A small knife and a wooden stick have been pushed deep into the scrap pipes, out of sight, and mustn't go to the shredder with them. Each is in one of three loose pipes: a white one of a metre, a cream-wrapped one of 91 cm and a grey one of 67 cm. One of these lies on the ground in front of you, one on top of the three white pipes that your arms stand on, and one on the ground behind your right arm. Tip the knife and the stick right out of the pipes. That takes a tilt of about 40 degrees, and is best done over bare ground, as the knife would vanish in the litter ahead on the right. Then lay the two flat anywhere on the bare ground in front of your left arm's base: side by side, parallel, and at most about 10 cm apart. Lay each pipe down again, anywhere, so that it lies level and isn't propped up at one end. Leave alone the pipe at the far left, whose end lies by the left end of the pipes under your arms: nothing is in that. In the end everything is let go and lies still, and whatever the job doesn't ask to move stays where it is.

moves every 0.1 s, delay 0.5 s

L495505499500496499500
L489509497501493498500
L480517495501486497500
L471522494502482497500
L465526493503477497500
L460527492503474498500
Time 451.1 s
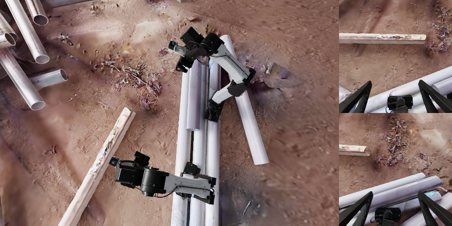C572 R512708387457588520539498592095 L453707255457588521543499590095

R503505501500504499500 L458526491504472498500
R506510501499507499500 L458526490504471499500
R512518502499513498500 L458526489505471499500
R516520502499518499500 L459527487505470499500
R519521503500523499500 L459527486505470500500
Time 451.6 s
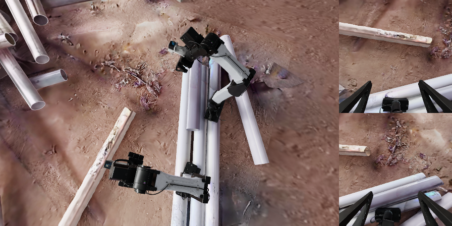C572 R512708387457588520539498592095 L446715254460590516528496596095

R519522504500525500500 L459527486505470500500
R519524506499527500500 L460528486505470500500
R520526507499528499500 L459527486505469500500
R520525507499529500500 L459525486505469501500
R520525507499529500500 L458522486505469502500
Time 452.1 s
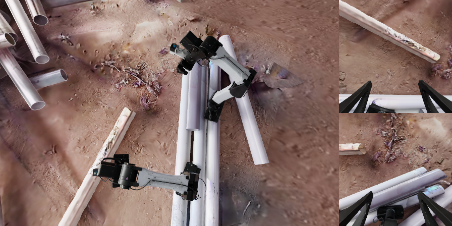C572 R516715387463590522549499587095 L432727253461592507496491600095

R521525507499529500500 L458520486506469504500
R521526507499529500500 L458520485506469504500
R522527507499530500500 L459522485505470504500
R523526507499530500500 L459522485505470504500
R523526508499530501500 L460523485505470504500
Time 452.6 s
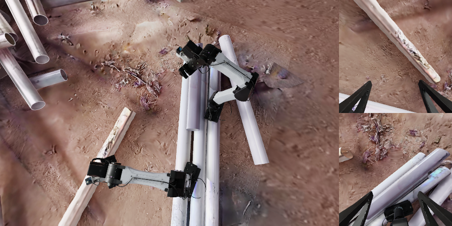C572 R524727388476593528573498568095 L419740250465594499463487592095

R523526507499530501500 L461524485505469504500
R521524506499527501500 L462527486504472504500
R518521506500524501500 L464531488503475503500
R516518506500521501500 L468531489503478503500
R515515505501519501500 L473529491502483503500
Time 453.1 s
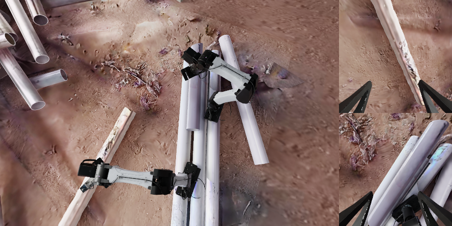C572 R532739389489595529591498541095 L405751247466594494435481574095

R513512504501516501500 L478525492500487503500
R511509503501513501500 L481520493499491502500
R510507503501511500500 L482517494499493502500
R509506502501509500500 L485514495499494502500
R509506501501508499500 L489513495499496501500
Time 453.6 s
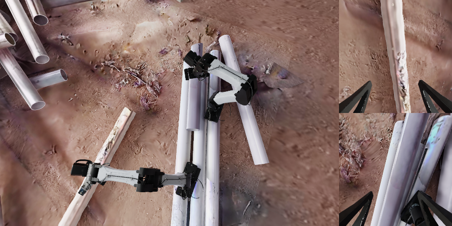C572 R539750390499596527599499511095 L391765246467594490417475550095

R509505501501507499500 L491511495498497501500
R509504501501506499500 L491510496498497501500
R509504501501506499500 L492510496498497501500
R509504501500506499500 L492511496498498501500
R508504501500505499500 L492511497
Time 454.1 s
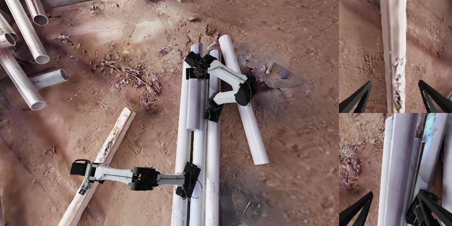C572 R541753391500596527600500500095 L387771246466593489414474544095

R507502500501504499500 L494509497
R506502499500503499500 L495508497
R506501499 L496505496
R505501499 L497504496
R505501499 L497504496
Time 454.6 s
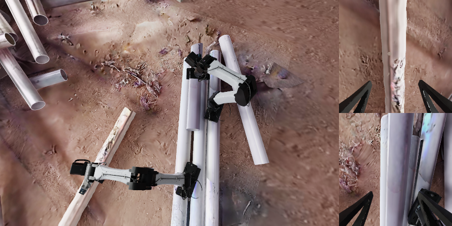C572 R542755391502597526600500493095 L385774246465593489414473543095

R505501499 L497504497
R504500499 L498504497
R503499499 L499503498
R502500499
R502500499
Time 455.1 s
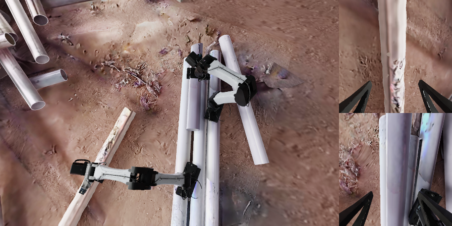C572 R543755391502597526600500492095 L384775246465593489414473543095

hold
hold
hold
hold
hold
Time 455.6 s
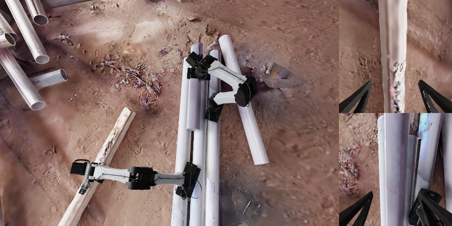C572 R543755391502596526600500490095 L383776245465593487414474543095

hold
R499511500 L500510501
R499523500500501500500 L498520501
R498534501 L496530502
R496537504502502501500 L496539503
R493536507503502502500 L496541503
R491534509503501503500 L495538503
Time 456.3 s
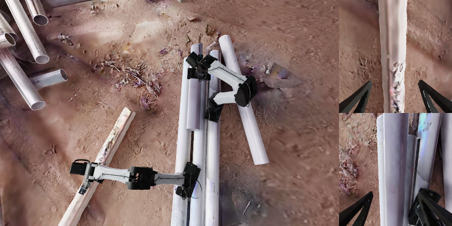C572 R544755391503597526600499490095 L383776245465593487413473543095

R490522509504500504500 L496525502
R490519509504500504500 L496521502
R491517508504500504500 L496519502
R493519506502500502500 L497520503
R494516505 L498519503
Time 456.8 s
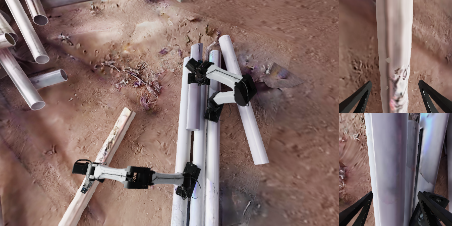C572 R546771389507597523599495488095 L381788246466593487413474542095

R494514505 L498514503
R495512504 L497509503
R496511503 L496507503
R496511503 L496508503
R497511502 L497509503
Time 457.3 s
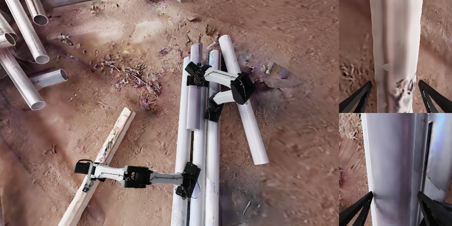C572 R545777390505597525599498488095 L380795246466593487413474542095

R497511502 L497509503
R497508502 L498506503
R497505502 L499503502
R497503502 L499501502
R498503501
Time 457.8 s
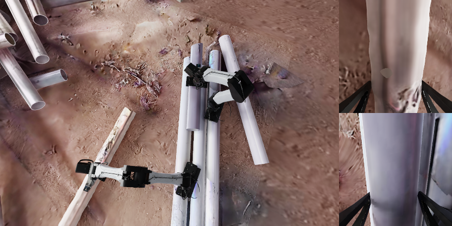C572 R544782391505597526599498488095 L379799246466593487413474542095

R498503501
R499503500
R499502500
hold
hold
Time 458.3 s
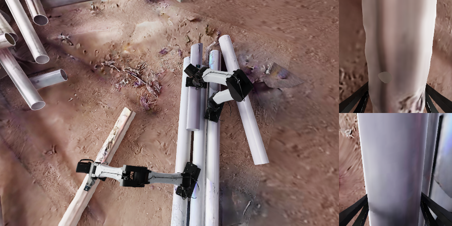C572 R544783391504596526599499488095 L378801246466593487413474542095

hold
hold
hold
R500500500500500500474 L501500499500499500474
R500500500500500500474 L501500500500499500474
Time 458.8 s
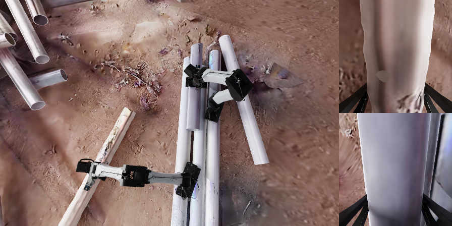C572 R544784391504596526599499488095 L378801247465593487413474542095

R500500500500500500481 L501500499500500499480
R500500500500500500481 L501500499500500499480
R500500500500500500481 L501500499500500499480
hold
hold
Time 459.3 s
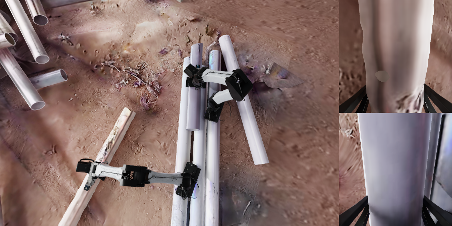C572 R544784391504596526599499488089 L378801247465593487413473542089

R499489500 L502490499
R497477501 L503479499
R490458502502500502490 L504460499
R483440504504500505490 L504441499
R467429506510500511490 L506421496500499502490
R470444507510501511490 L497422498501499507490
R481464506508501508490 L488425500502499512490
R496481506505503504490 L481425502502499515490
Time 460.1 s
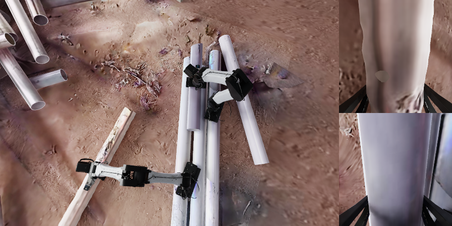C572 R544783390506597525599497489089 L378801247466593486413474542089

R500485507504503502490 L476425504503499518490
R497484509505503504490 L474424504503499518490
R495484511506502505490 L473424503503499519490
R494484512506502505490 L473426504503500518490
R493486511506501504490 L474432504502500517490
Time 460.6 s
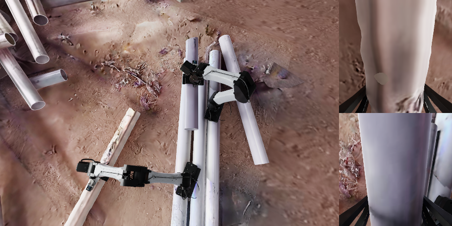C572 R536768389499596528600504492089 L387800246480597484411489543089

R479473507509500508490 L481422500501500516490
R469472501510498510490 L492424494499500514490
R461471498512498513490 L502429488497499511490
R459476497512498514490 L508438483495498509490
R461481498512499514490 L513452476491497508490
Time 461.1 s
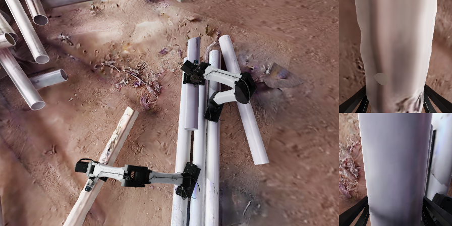C572 R537766390498596529599505490089 L385793246476596484411485542089

R460480500513499515490 L516464470489496507490
R457477502514499516490 L516468466488495508490
R454475501515499518490 L511465463487495511490
R453473499516498519490 L507459462486495514490
R453474497516498519490 L503453461485496517490
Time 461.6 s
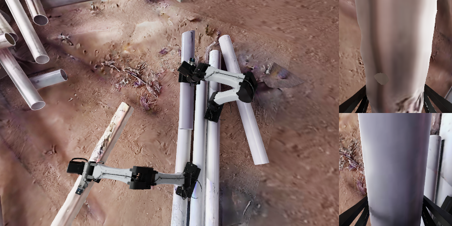C572 R526757389487591540598517495089 L382766246460591485414469541089

R464479500512499515490 L496461469487497516490
R466480496512499515490 L496462469486497516490
R465480491512499515490 L497463468486496515490
R461478484514497517490 L501461465484496515490
R467482489510498514490 L499468470487496513490
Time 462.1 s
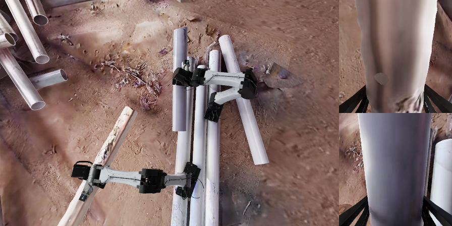C572 R513751385472582550595531504089 L392755237459587475414471541089

R470482486510499515490 L498462467486496515490
R471482481511499515490 L498458465485496516490
R469480474512498517490 L500455463483495517490
R473483479510498515490 L497461468485495515490
R477484479509499515490 L497458466484495516490
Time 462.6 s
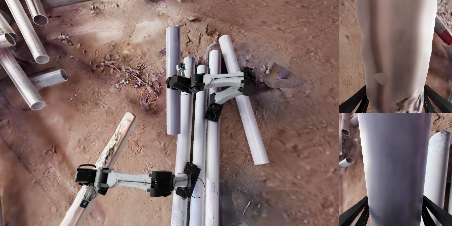C572 R502746379457571557590542515089 L397744229451580466416468544089

R479484477509499515490 L497456465483495516490
R479484470510499516490 L500454463482495516490
R482488475508499514490 L498459467484495515490
R483488475507500514490 L498455466483495516490
R483486474507500515490 L498452465483495516490
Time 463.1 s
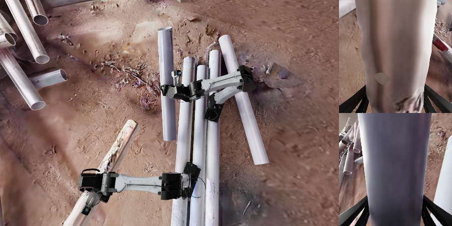C572 R493741368445560558582550527089 L402734221446573458418467547089

R482485468508499516490 L501449462482495516490
R484486473507499514490 L498455467484495516490
R484485472506499515490 L498455468484494516490
R483482471507499515490 L497455469484495516490
R481480465508498516490 L497455469484495516490
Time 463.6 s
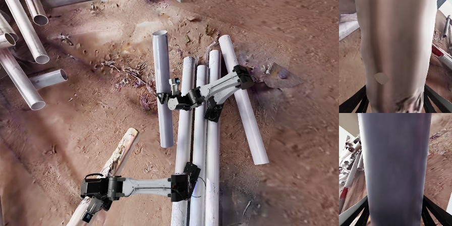C572 R488738356434549558574556536089 L406724214442564450421468551089

R484482471506498514490 L495460473486496515490
R483480469505498514490 L494462476487495515490
R482476467505498516490 L493464479488496515490
R480475461506497517490 L493466481489496515490
R485480467505497514490 L492471483491496514490
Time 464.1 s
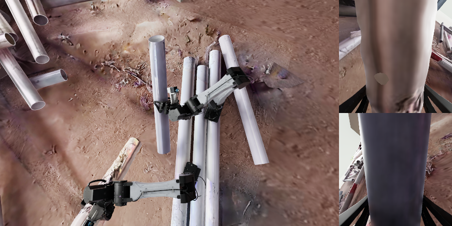C572 R483736343426537556565561546089 L410715206439555443422470555089

R485480468504497513490 L490476486494496514490
R485478466504497513490 L489484487495496511490
R483477460505495515490 L488490490496497509490
R486480465503495512490 L487490492496498509490
R487480465503494512490 L487490492496498509490
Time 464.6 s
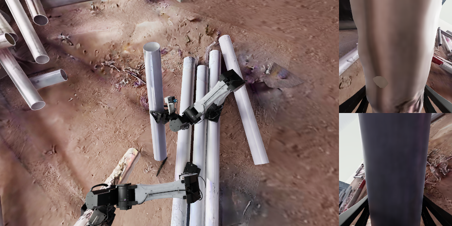C572 R477733327417523551553563557089 L413706200436546438424473558089

R486478463503494513490 L487490492496498509490
R486478463502494513490 L488490493497497510490
R487481462502492511490 L488488494498498510490
R489481465502492510490 L489488496498498509490
R492483475500493509490 L488490488499499508490
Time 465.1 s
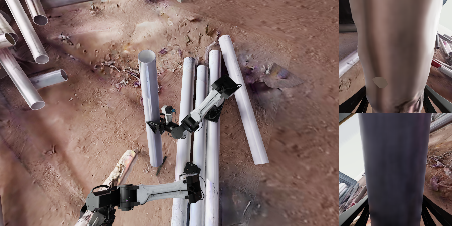C572 R472730316413512548544562565089 L413704199436544437423473558089

R495487483499494508490 L488493479500500507490
R498491489498495506490 L489497467501501505490
R498493490498495505490 L488497461502503505490
R498496489499494504490 L487494471502504506490
R497497488499494503490 L484489472501506508490
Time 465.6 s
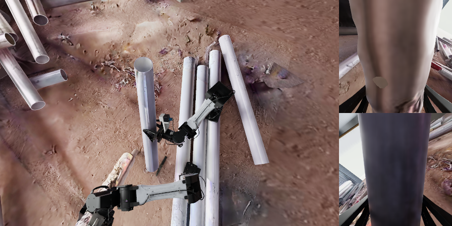C572 R467726305410501544535561571089 L412703197436539434423471557089

R497498489499494503490 L481481472500507510490
R498498490499494502490 L481476474499507511490
R498498503498496502490 L481473469499506512490
R500498516498497501490 L481469466498506513490
R501499522 L480465471497506513490
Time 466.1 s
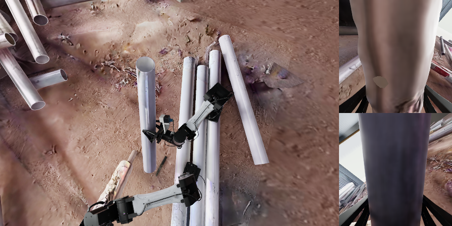C572 R467724305411499545534562571089 L412708182440542432420471553089

R503498536 L481464469497506513490
R503493546497501502490 L481464469497506513490
R505490547496501502490 L480465472497507513490
R505491548496501503490 L481469471497508513490
R505492546496500502490 L480473472499509512490
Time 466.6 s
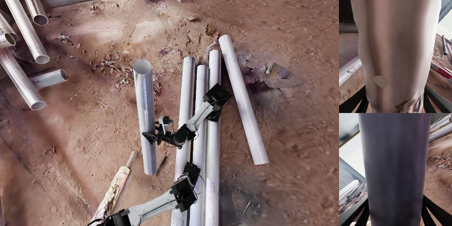C572 R466725303408498539529562573089 L410712168440545434420469552089

R505495542497499502490 L479475476499510511490
R505496544496499502490 L478476476500510511490
R505496545496499502490 L479476476500510511490
R505496542496499501490 L480476478500510510490
R505496543496499501490 L482479477500509509490
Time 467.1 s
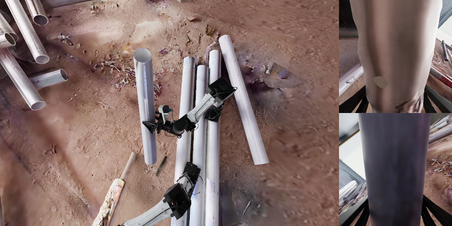C572 R466725318408498540530562573089 L408709152440541431420467550089

R506496542496498502490 L485482476500509508490
R506498539497498502490 L485484480500509507490
R506498541497498502490 L486485485500509506490
R505496541497498502490 L486486490500509505490
R506495538496498503490 L486485496500509505490
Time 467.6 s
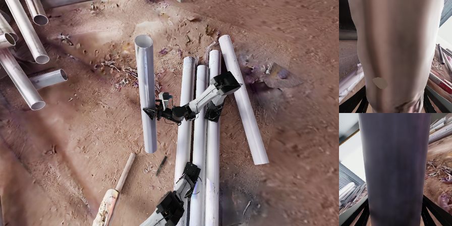C572 R466724337409499541531563571089 L404708136436538433423461551089

R507493536496498504490 L487483503500510505490
R507493530496498504490 L489482507499509504490
R506492525497498504490 L490482510499509504490
R506491521497498504490 L489481510499508504490
R506490516497498505490 L489481509498508505490
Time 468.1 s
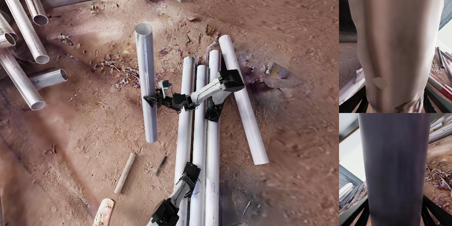C572 R467726353409501541533562571089 L403708126436536432424459550089

R507489514497499505490 L490481509498508505490
R507489513497500506490 L491483509498508505490
R508488513497500506490 L492486507498506504490
R508487513497501507490 L495487505498504503490
R509487514497501507490 L497489503498502503490
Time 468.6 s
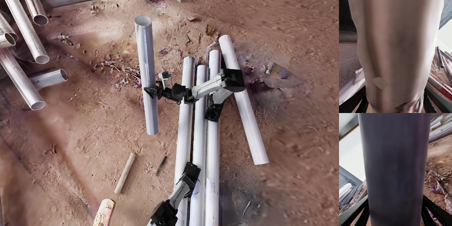C572 R467727364409503540533563570089 L402708125435537433424458550089

R509486513497502507490 L499492501
R508486511498502507490 L500496500
R508485508498502507490 L500497500
R508485506498502507490 L500497500
R508485506498502507490 L500498500
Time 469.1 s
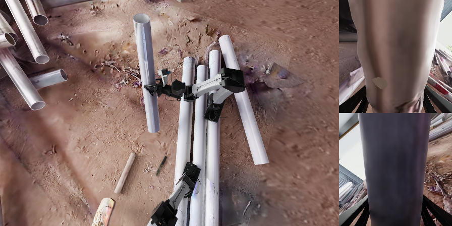C572 R467728368408504538532563570089 L400705127430535438429456555089

R508485506498502507490
R508485507498503507490
R508485506498503506490
R505487504499502506490
R503490503499501504490
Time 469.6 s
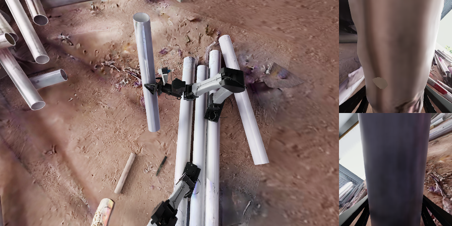C572 R467728370407505538532564570089 L400704127429534438430456556089

R501496503
hold
hold
hold
hold
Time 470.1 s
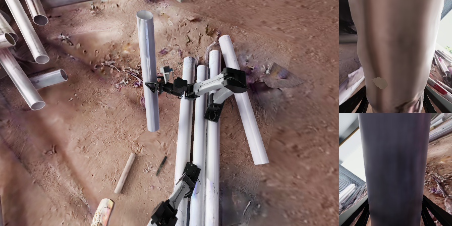C572 R468725371408501538529566569089 L400704127429534438430456556089

R504503501498502498490 L499505510502500499490
R509507503496505496490 L497510520504500498490
R514511506493507493490 L497516531507499497490
R517518509491509490490 L496514542509499497490
R516523508491508488490 L496507544508500499490
R516529507490508485490 L498503545508500499490
R517532506489508483490 L502505542508498497490
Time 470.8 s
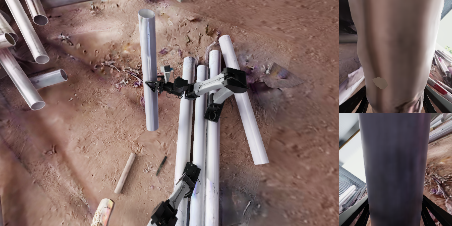C572 R469724372409500541530568567089 L400707127430535438429456555089

R518532506488508483490 L504509540509497496490
R513525504491506486490 L507510527507496495490
R513522505492506486490 L508516528509496494490
R514519506491507486490 L507521531510496492490
R516517508490508486490 L507526538511497490490
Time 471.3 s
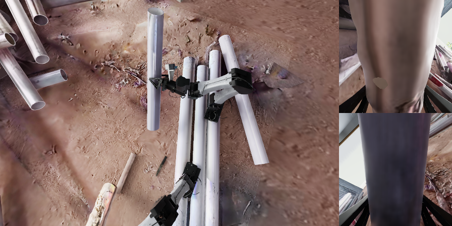C572 R476726376414510550541572556089 L395715144429544444429453553089

R513510507493507489490 L508521532509497491490
R514510508493508488490 L507521535509498491490
R517513510492509487490 L508522536509498490490
R520515512491510485490 L509524538509497489490
R518512510493508487490 L512520529508497490490
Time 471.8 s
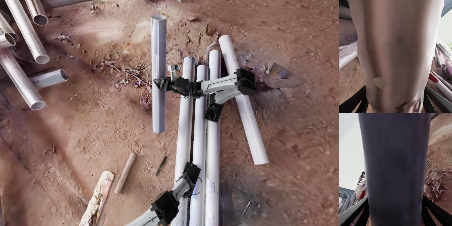C572 R482734377420528552554571544089 L393719155432550447427451547089

R519513509493508486490 L512523531508498489490
R520514509493507485490 L512525533508498488490
R522515509491508484490 L511528538509498486490
R518512507493506486490 L514525528507497487490
R519514506493506485490 L513528531507498487490
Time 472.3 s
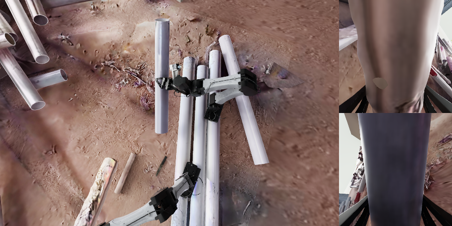C572 R486738379427542555564569533089 L390725170433558454425450544089

R521517505492505483490 L511531532507498486490
R524519507491506481490 L510536535508498485490
R521517505493505483490 L513535526506497485490
R522520504492505482490 L511540528506498484490
R525523504491504480490 L510545529506498482490
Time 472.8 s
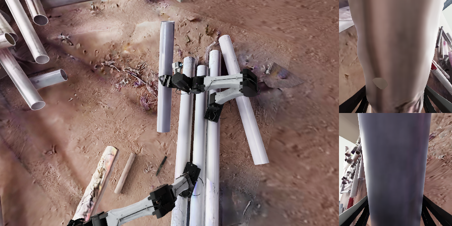C572 R491741382436553556572565522089 L388730181435565459424451542089

R529524506490505478490 L509551532506498481490
R525521504492504480490 L510550524505497481490
R529521502492504480490 L509551526505498481490
R533522501491503479490 L509549527505499482490
R539522503490504477490 L507548530505499482490
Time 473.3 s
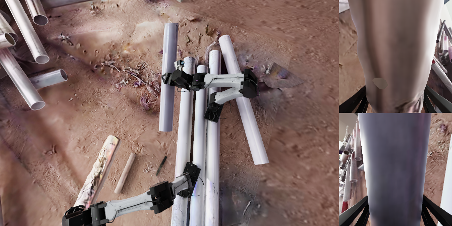C572 R496743384444563554580559513089 L386732194436569465424450541089

R535519502492503479490 L509541522503498484490
R538519500491502478490 L509543525503499483490
R543520499490501477490 L510546527503499482490
R550521500489502474490 L509549530503499481490
R544518498491501477490 L512546523502499482490
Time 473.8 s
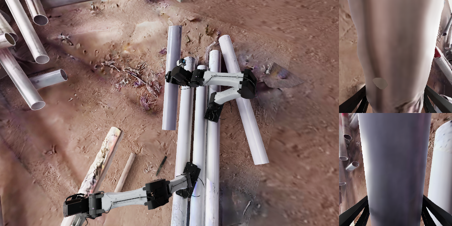C572 R504748388457575550587549502089 L384743207441576472421454540089

R547517495490499477490 L514548524502499481490
R552517495489499476490 L516549525502499480490
R560517496487499475490 L513551530502500480490
R552514493489499477490 L516546520501499481490
R551517489488497478490 L518549524501500480490
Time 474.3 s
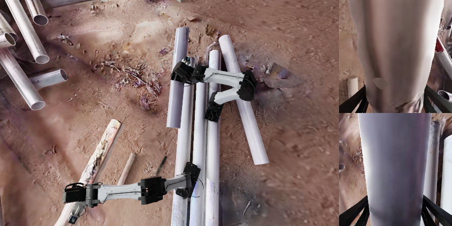C572 R513752391468583545592538494089 L380749218443579477421454540089

R551522487487497477490 L518550526501500479490
R556527486486497476490 L516553529502501479490
R551526484487498478490 L519548522501500480490
R546533480487497479490 L523555521501501479490
R539537479487496481490 L525559519500501478490
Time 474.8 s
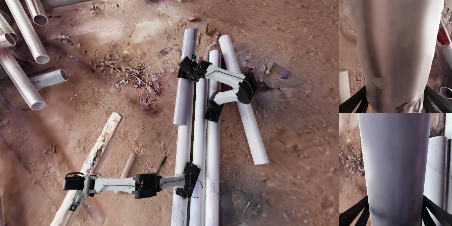C572 R526755394483590540596524488089 L376758231446582482419457540089

R536541480487497482490 L523561518500500479490
R531539482489498484490 L524568513499500479490
R525537484490498486490 L526572511499500480490
R521531484490498487490 L525564506498500482490
R521523484491498488490 L525559501498499484490
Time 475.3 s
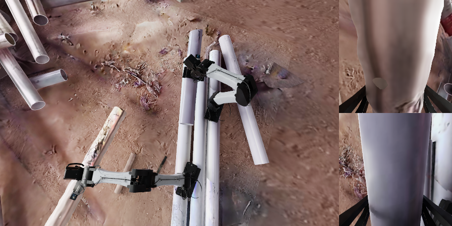C572 R536762396492593536598514487089 L372767242449585487419458541089

R521516483491498488490 L527559497497499484490
R521513482490499488490 L529553495497499483490
R523513481490499487490 L531549495497499482490
R524513480489499487490 L532543494497499482490
R524513480489499487490 L533539494497499482490
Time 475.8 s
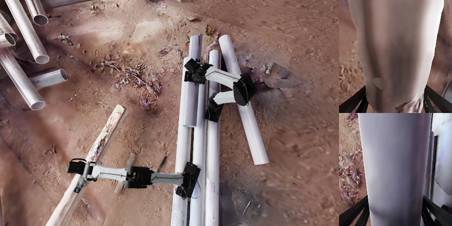C572 R538770395494594534599510488089 L371779248453588489418461542089

R524519480489499487490 L533538494497499482490
R522523480490499488490 L534538494497499482490
R520524482491500490490 L533543494496499482490
R516522486494500492490 L531544494497499483490
R512520490495500494490 L527539495497500486490
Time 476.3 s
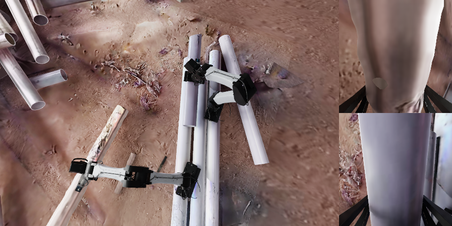C572 R538771396494594535599511488089 L370784249452587490418460541089

R510519492496500494490 L524534494496501488490
R510519492496500494490 L521530494495502490490
R511519491496500494490 L518528494495502491490
R511514491496500495490 L518523494495503491490
R511509491496500495490 L518519494495503490490
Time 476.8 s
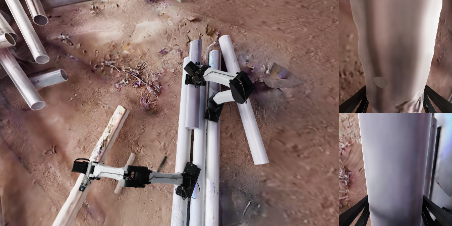C572 R541779393499595530599504489089 L373793248458590490415465539089

R511509491496500495490 L519515494495503490490
R511509491496500495490 L520513494494503489490
R511509491496500495514 L520512494494503490514
R511509491496500495507 L519512494494503490507
R511509491496500495506 L519511494495503490506
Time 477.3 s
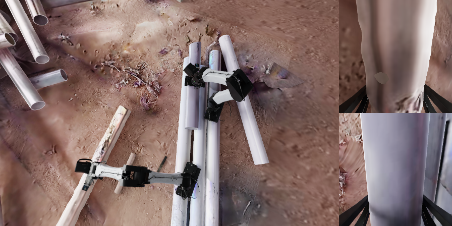C572 R541782393499596529599504489089 L374798248458590490414464538089

R511507489495500494500 L522513496497501489500
R510505489495500495500 L524515498499500488500
R508504490495500496500 L524515498499499488500
R507492491496500497500 L524504498500499489500
R506481492496500497500 L525493497500499490500
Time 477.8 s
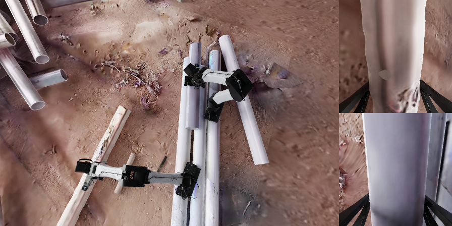C572 R541783394500595530599504489094 L373798248457589488416464540094

R503465494497500499500 L527480495500499491500
R500453498 L530467494500499491500
R501445496 L531452492500499493500
R505444492497500498500 L531442492501500494500
R507455490496500497500 L539451494501500494496
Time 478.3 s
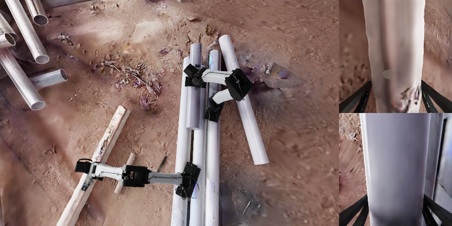C572 R543784392503596528599500489094 L374798247458590487416467542094

R509466489495500496500 L547465497502500493500
R510477489495501496500 L554480499502500491500
R508485490496501497500 L555494502503501490493
R505490493497500498500 L554499505504501491493
R504494494 L554501506505501491500
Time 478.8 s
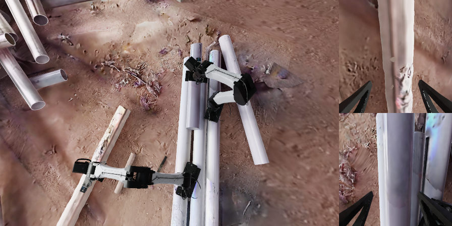C572 R541765394501595530599503489094 L380783246461591486415470542094

R502494496 L538499507505500494500
R501494498 L536497510505500496493
R500494499 L540499510505500495493
R500494499 L551501510506500494500
R499496498 L538498509506500495500
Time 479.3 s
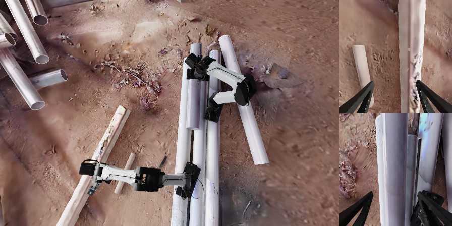C572 R543759392505596527599498489094 L400776244470594486412479543085

R500498498 L537498509506499496493
L540500509505499495493
L553503510505500492500
L541501509505499494500
L541500508505499494493
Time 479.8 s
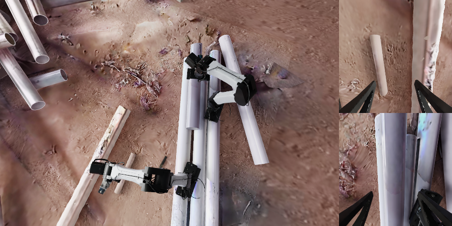C572 R544757392505596526599498489094 L413776246475596488412482545079

L545502507505499493493
L555504508505499491500
L544503507505499492500
L544502507505499492494
L548504507504499491494
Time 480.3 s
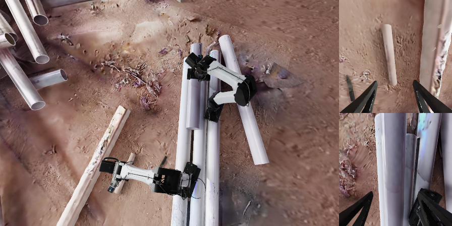C572 R544757391505596526599498489094 L426774248477597491413484546071

L558506508504499490500
L546504507504499491500
L547504506504498491493
L550505505504498490493
L559506506504499489500
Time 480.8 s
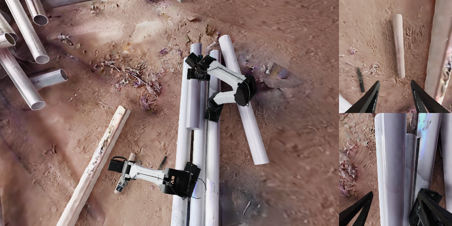C572 R544757391505596526599498489094 L439774249481598493413486547062

L548504505504499490500
L548504505503498489493
L552506505503498488493
L561508505503499487500
L552506502503498488500
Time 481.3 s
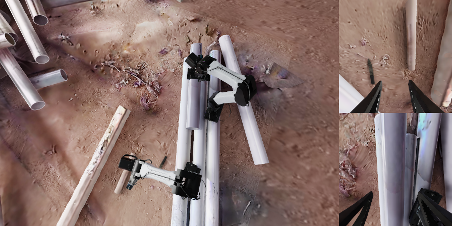C572 R544757391505596526599498489094 L453774251485599495414489549054

L545512501502497489500
L539517501502497489500
L539521501501498489500
L532518502502497492500
L525513502502497494500
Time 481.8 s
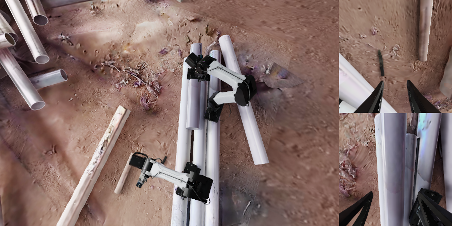C572 R544757391505596526599498489094 L468774254489599498415492552048

L519513502502496495500
L516513501502496495500
L515514500502497494500
L514514500502497494500
L514515500501497494500
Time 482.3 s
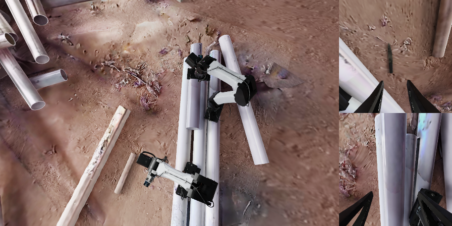C572 R544757391504596526599499489094 L478779254495600498415497552048

L515516499501497493500
L516513499501497493500
L515510499501498493500
L515507499501498494500
L515507499501498493500
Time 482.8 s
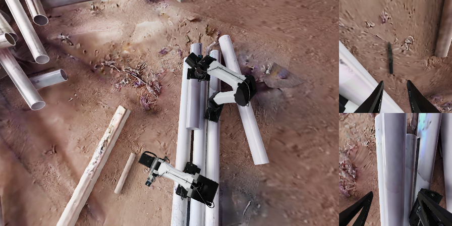C572 R544757391504596526599499489094 L478782255494600499415495552048

L516507498501498493500
L516507498500498493500
L515506498500498493500
L511503498500498495500
L507502498500499497500
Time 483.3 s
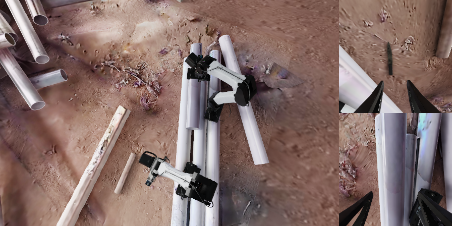C572 R544757391504596526599499489094 L478783255494600500415495552048

L505501498
L502500499
hold
hold
hold
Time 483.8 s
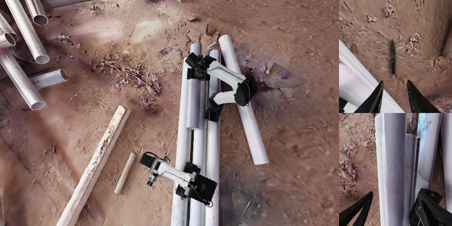C572 R544757391504596526599499489094 L481785255499600500414499551048

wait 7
L502507505
L505516510
L509528516
L510536519
L504528515
L498527513501497503500
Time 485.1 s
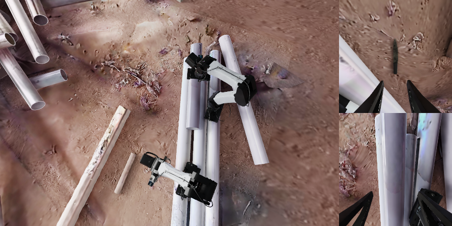C572 R544757391504596526599499489094 L483785254500600500414500550048

L495528512502497504500
L497525508501498502500
L497524506
L493521505502498503500
L495522504502499503500
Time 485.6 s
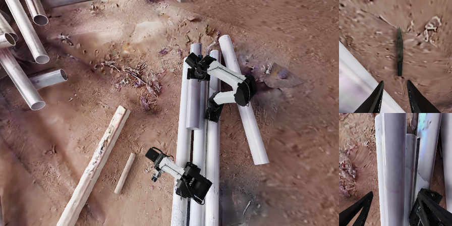C572 R544757391504596526599499489094 L488795259503600498415503553048

L498517502
L497513503
L496512503
L498513502
L500512500
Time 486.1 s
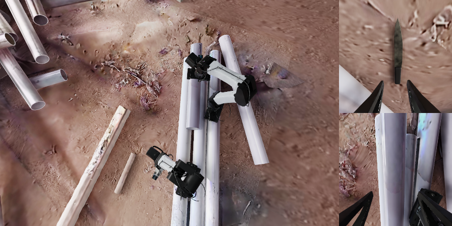C572 R544757391504596526599499489094 L488804261502600499414502551048

L501511500
L501511500
L501512499
L501510499
L501507499
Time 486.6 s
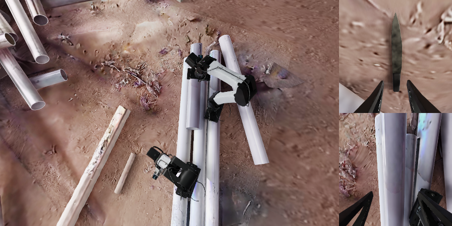C572 R544757391504596526599499489094 L487808262500600500414500551048

L501505499
L502504499
L502504499
L502504499
L502504499
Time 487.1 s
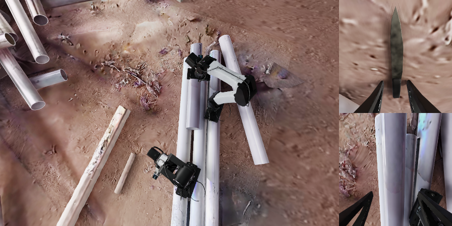C572 R544757391504596526599499489094 L487811262500600500414500551048

L503504498
L503504498
L503504498
L503504498
L503504498
L503504498
L503502498499500499460
L503500498499500499460
L500500500500500500473
L499500500500500500486
L499489500500500500486
L499478500500500500486
L495459499
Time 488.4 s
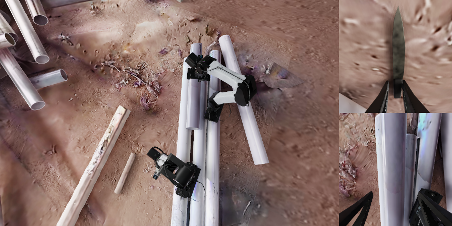C572 R544757391504596526599499489094 L487811262501600500414501551022

L490447497
L480458490498499498490
L475475480496498496490
L473490474495498494490
L482495481496500494490
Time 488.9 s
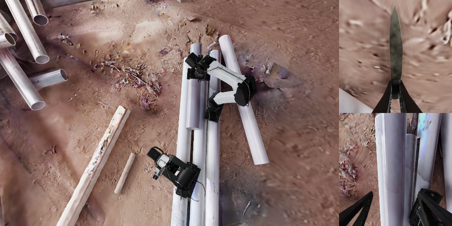C572 R544757391504596526599499489094 L487808262500600501414499551016

L475496485498501497490
L469496485
L461497482499500499490
L469496487
L469496488499501499490
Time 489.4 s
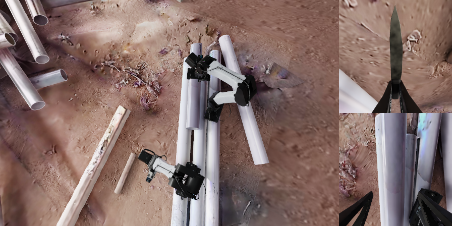C572 R544757391504596526599499489094 L476796259498600501411498545016

L468496486499500499490
L460497482499498499490
L469497485
L471501486499500499490
L471506485499500498490
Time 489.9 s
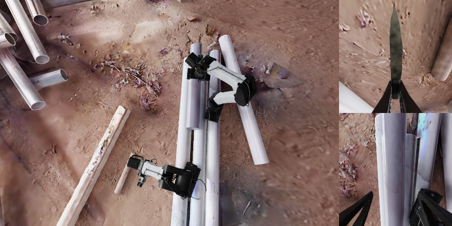C572 R544757391504596526599499489094 L463796254499600501410499543016

L469508484
L476518488500499499490
L487526492
L494530496
L495530497
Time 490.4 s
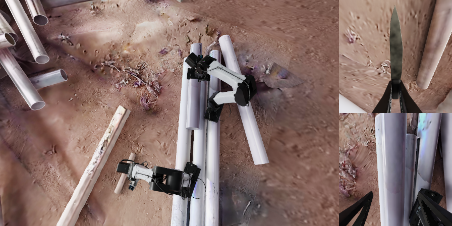C572 R544757391504596526599499489094 L449796249499600501408499540016

L495523497
L495519497
L495511497
L496506497
L498503497
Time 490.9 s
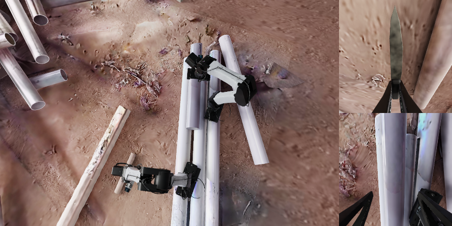C572 R544757391504596526599499489094 L444805247502600500408502538016

L500502497
L501502496500500499520
L502502497499500499520
L502502498499500499517
hold
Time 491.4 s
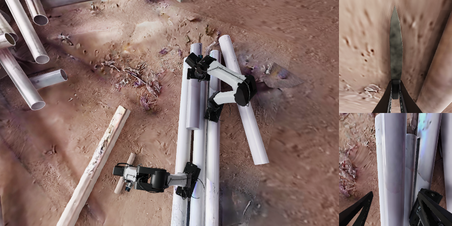C572 R544757391504596526599499489094 L442811247500600500408500539016

hold
hold
hold
hold
L500490499
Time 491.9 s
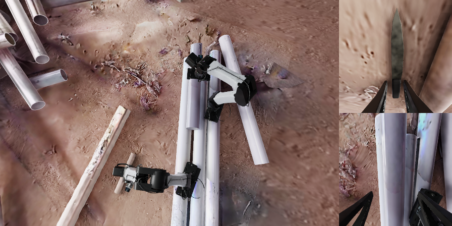C572 R544757391504596526599499489094 L442811246500600500408500538034

L500480499
L500466499
L496452500
L492435501501500503520
L493427501501500503520
L498429501500500501526
L503435500500500499516
L506447499500500498516
L507456499500500498508
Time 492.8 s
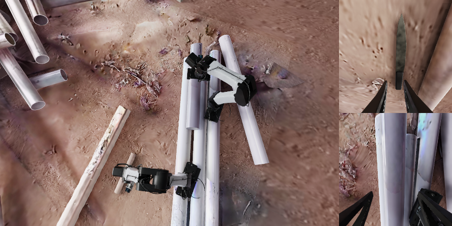C572 R544757391504596526599499489094 L443802246502600500408502539043

L507469499
L504478500
L502484500
L498485500
L496485501501500503500
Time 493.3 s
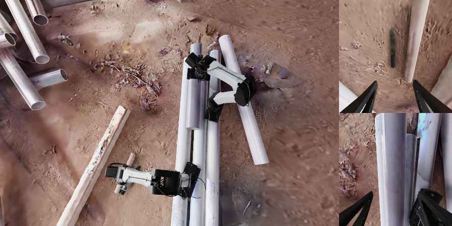C572 R544757391504596526599499489094 L441782246500600500408500539076

L495486501501500504500
L495487501501500504500
L497491501
L498496500
hold
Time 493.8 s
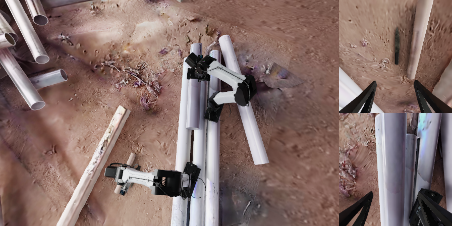C572 R544757391504596526599499489094 L444780246504600499408504539076

hold
hold
hold
hold
hold
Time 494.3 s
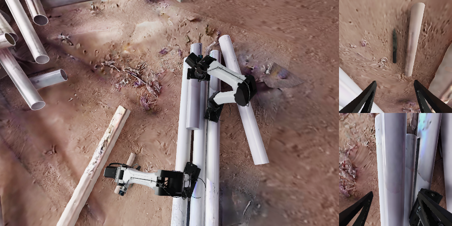C572 R544757391504596526599499489094 L442776246500600500408500539076

hold
hold
hold
hold
hold
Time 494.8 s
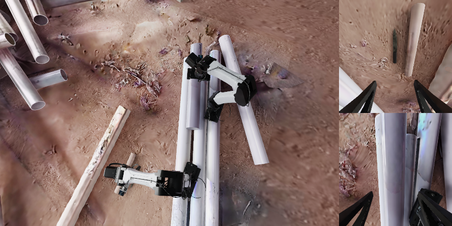C572 R544757391504596526599499489094 L442776246500600500408500539076

hold
hold
hold
hold
hold
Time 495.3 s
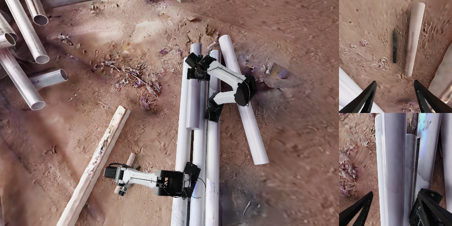C572 R544757391504596526599499489094 L442776246500600500408500539076

done
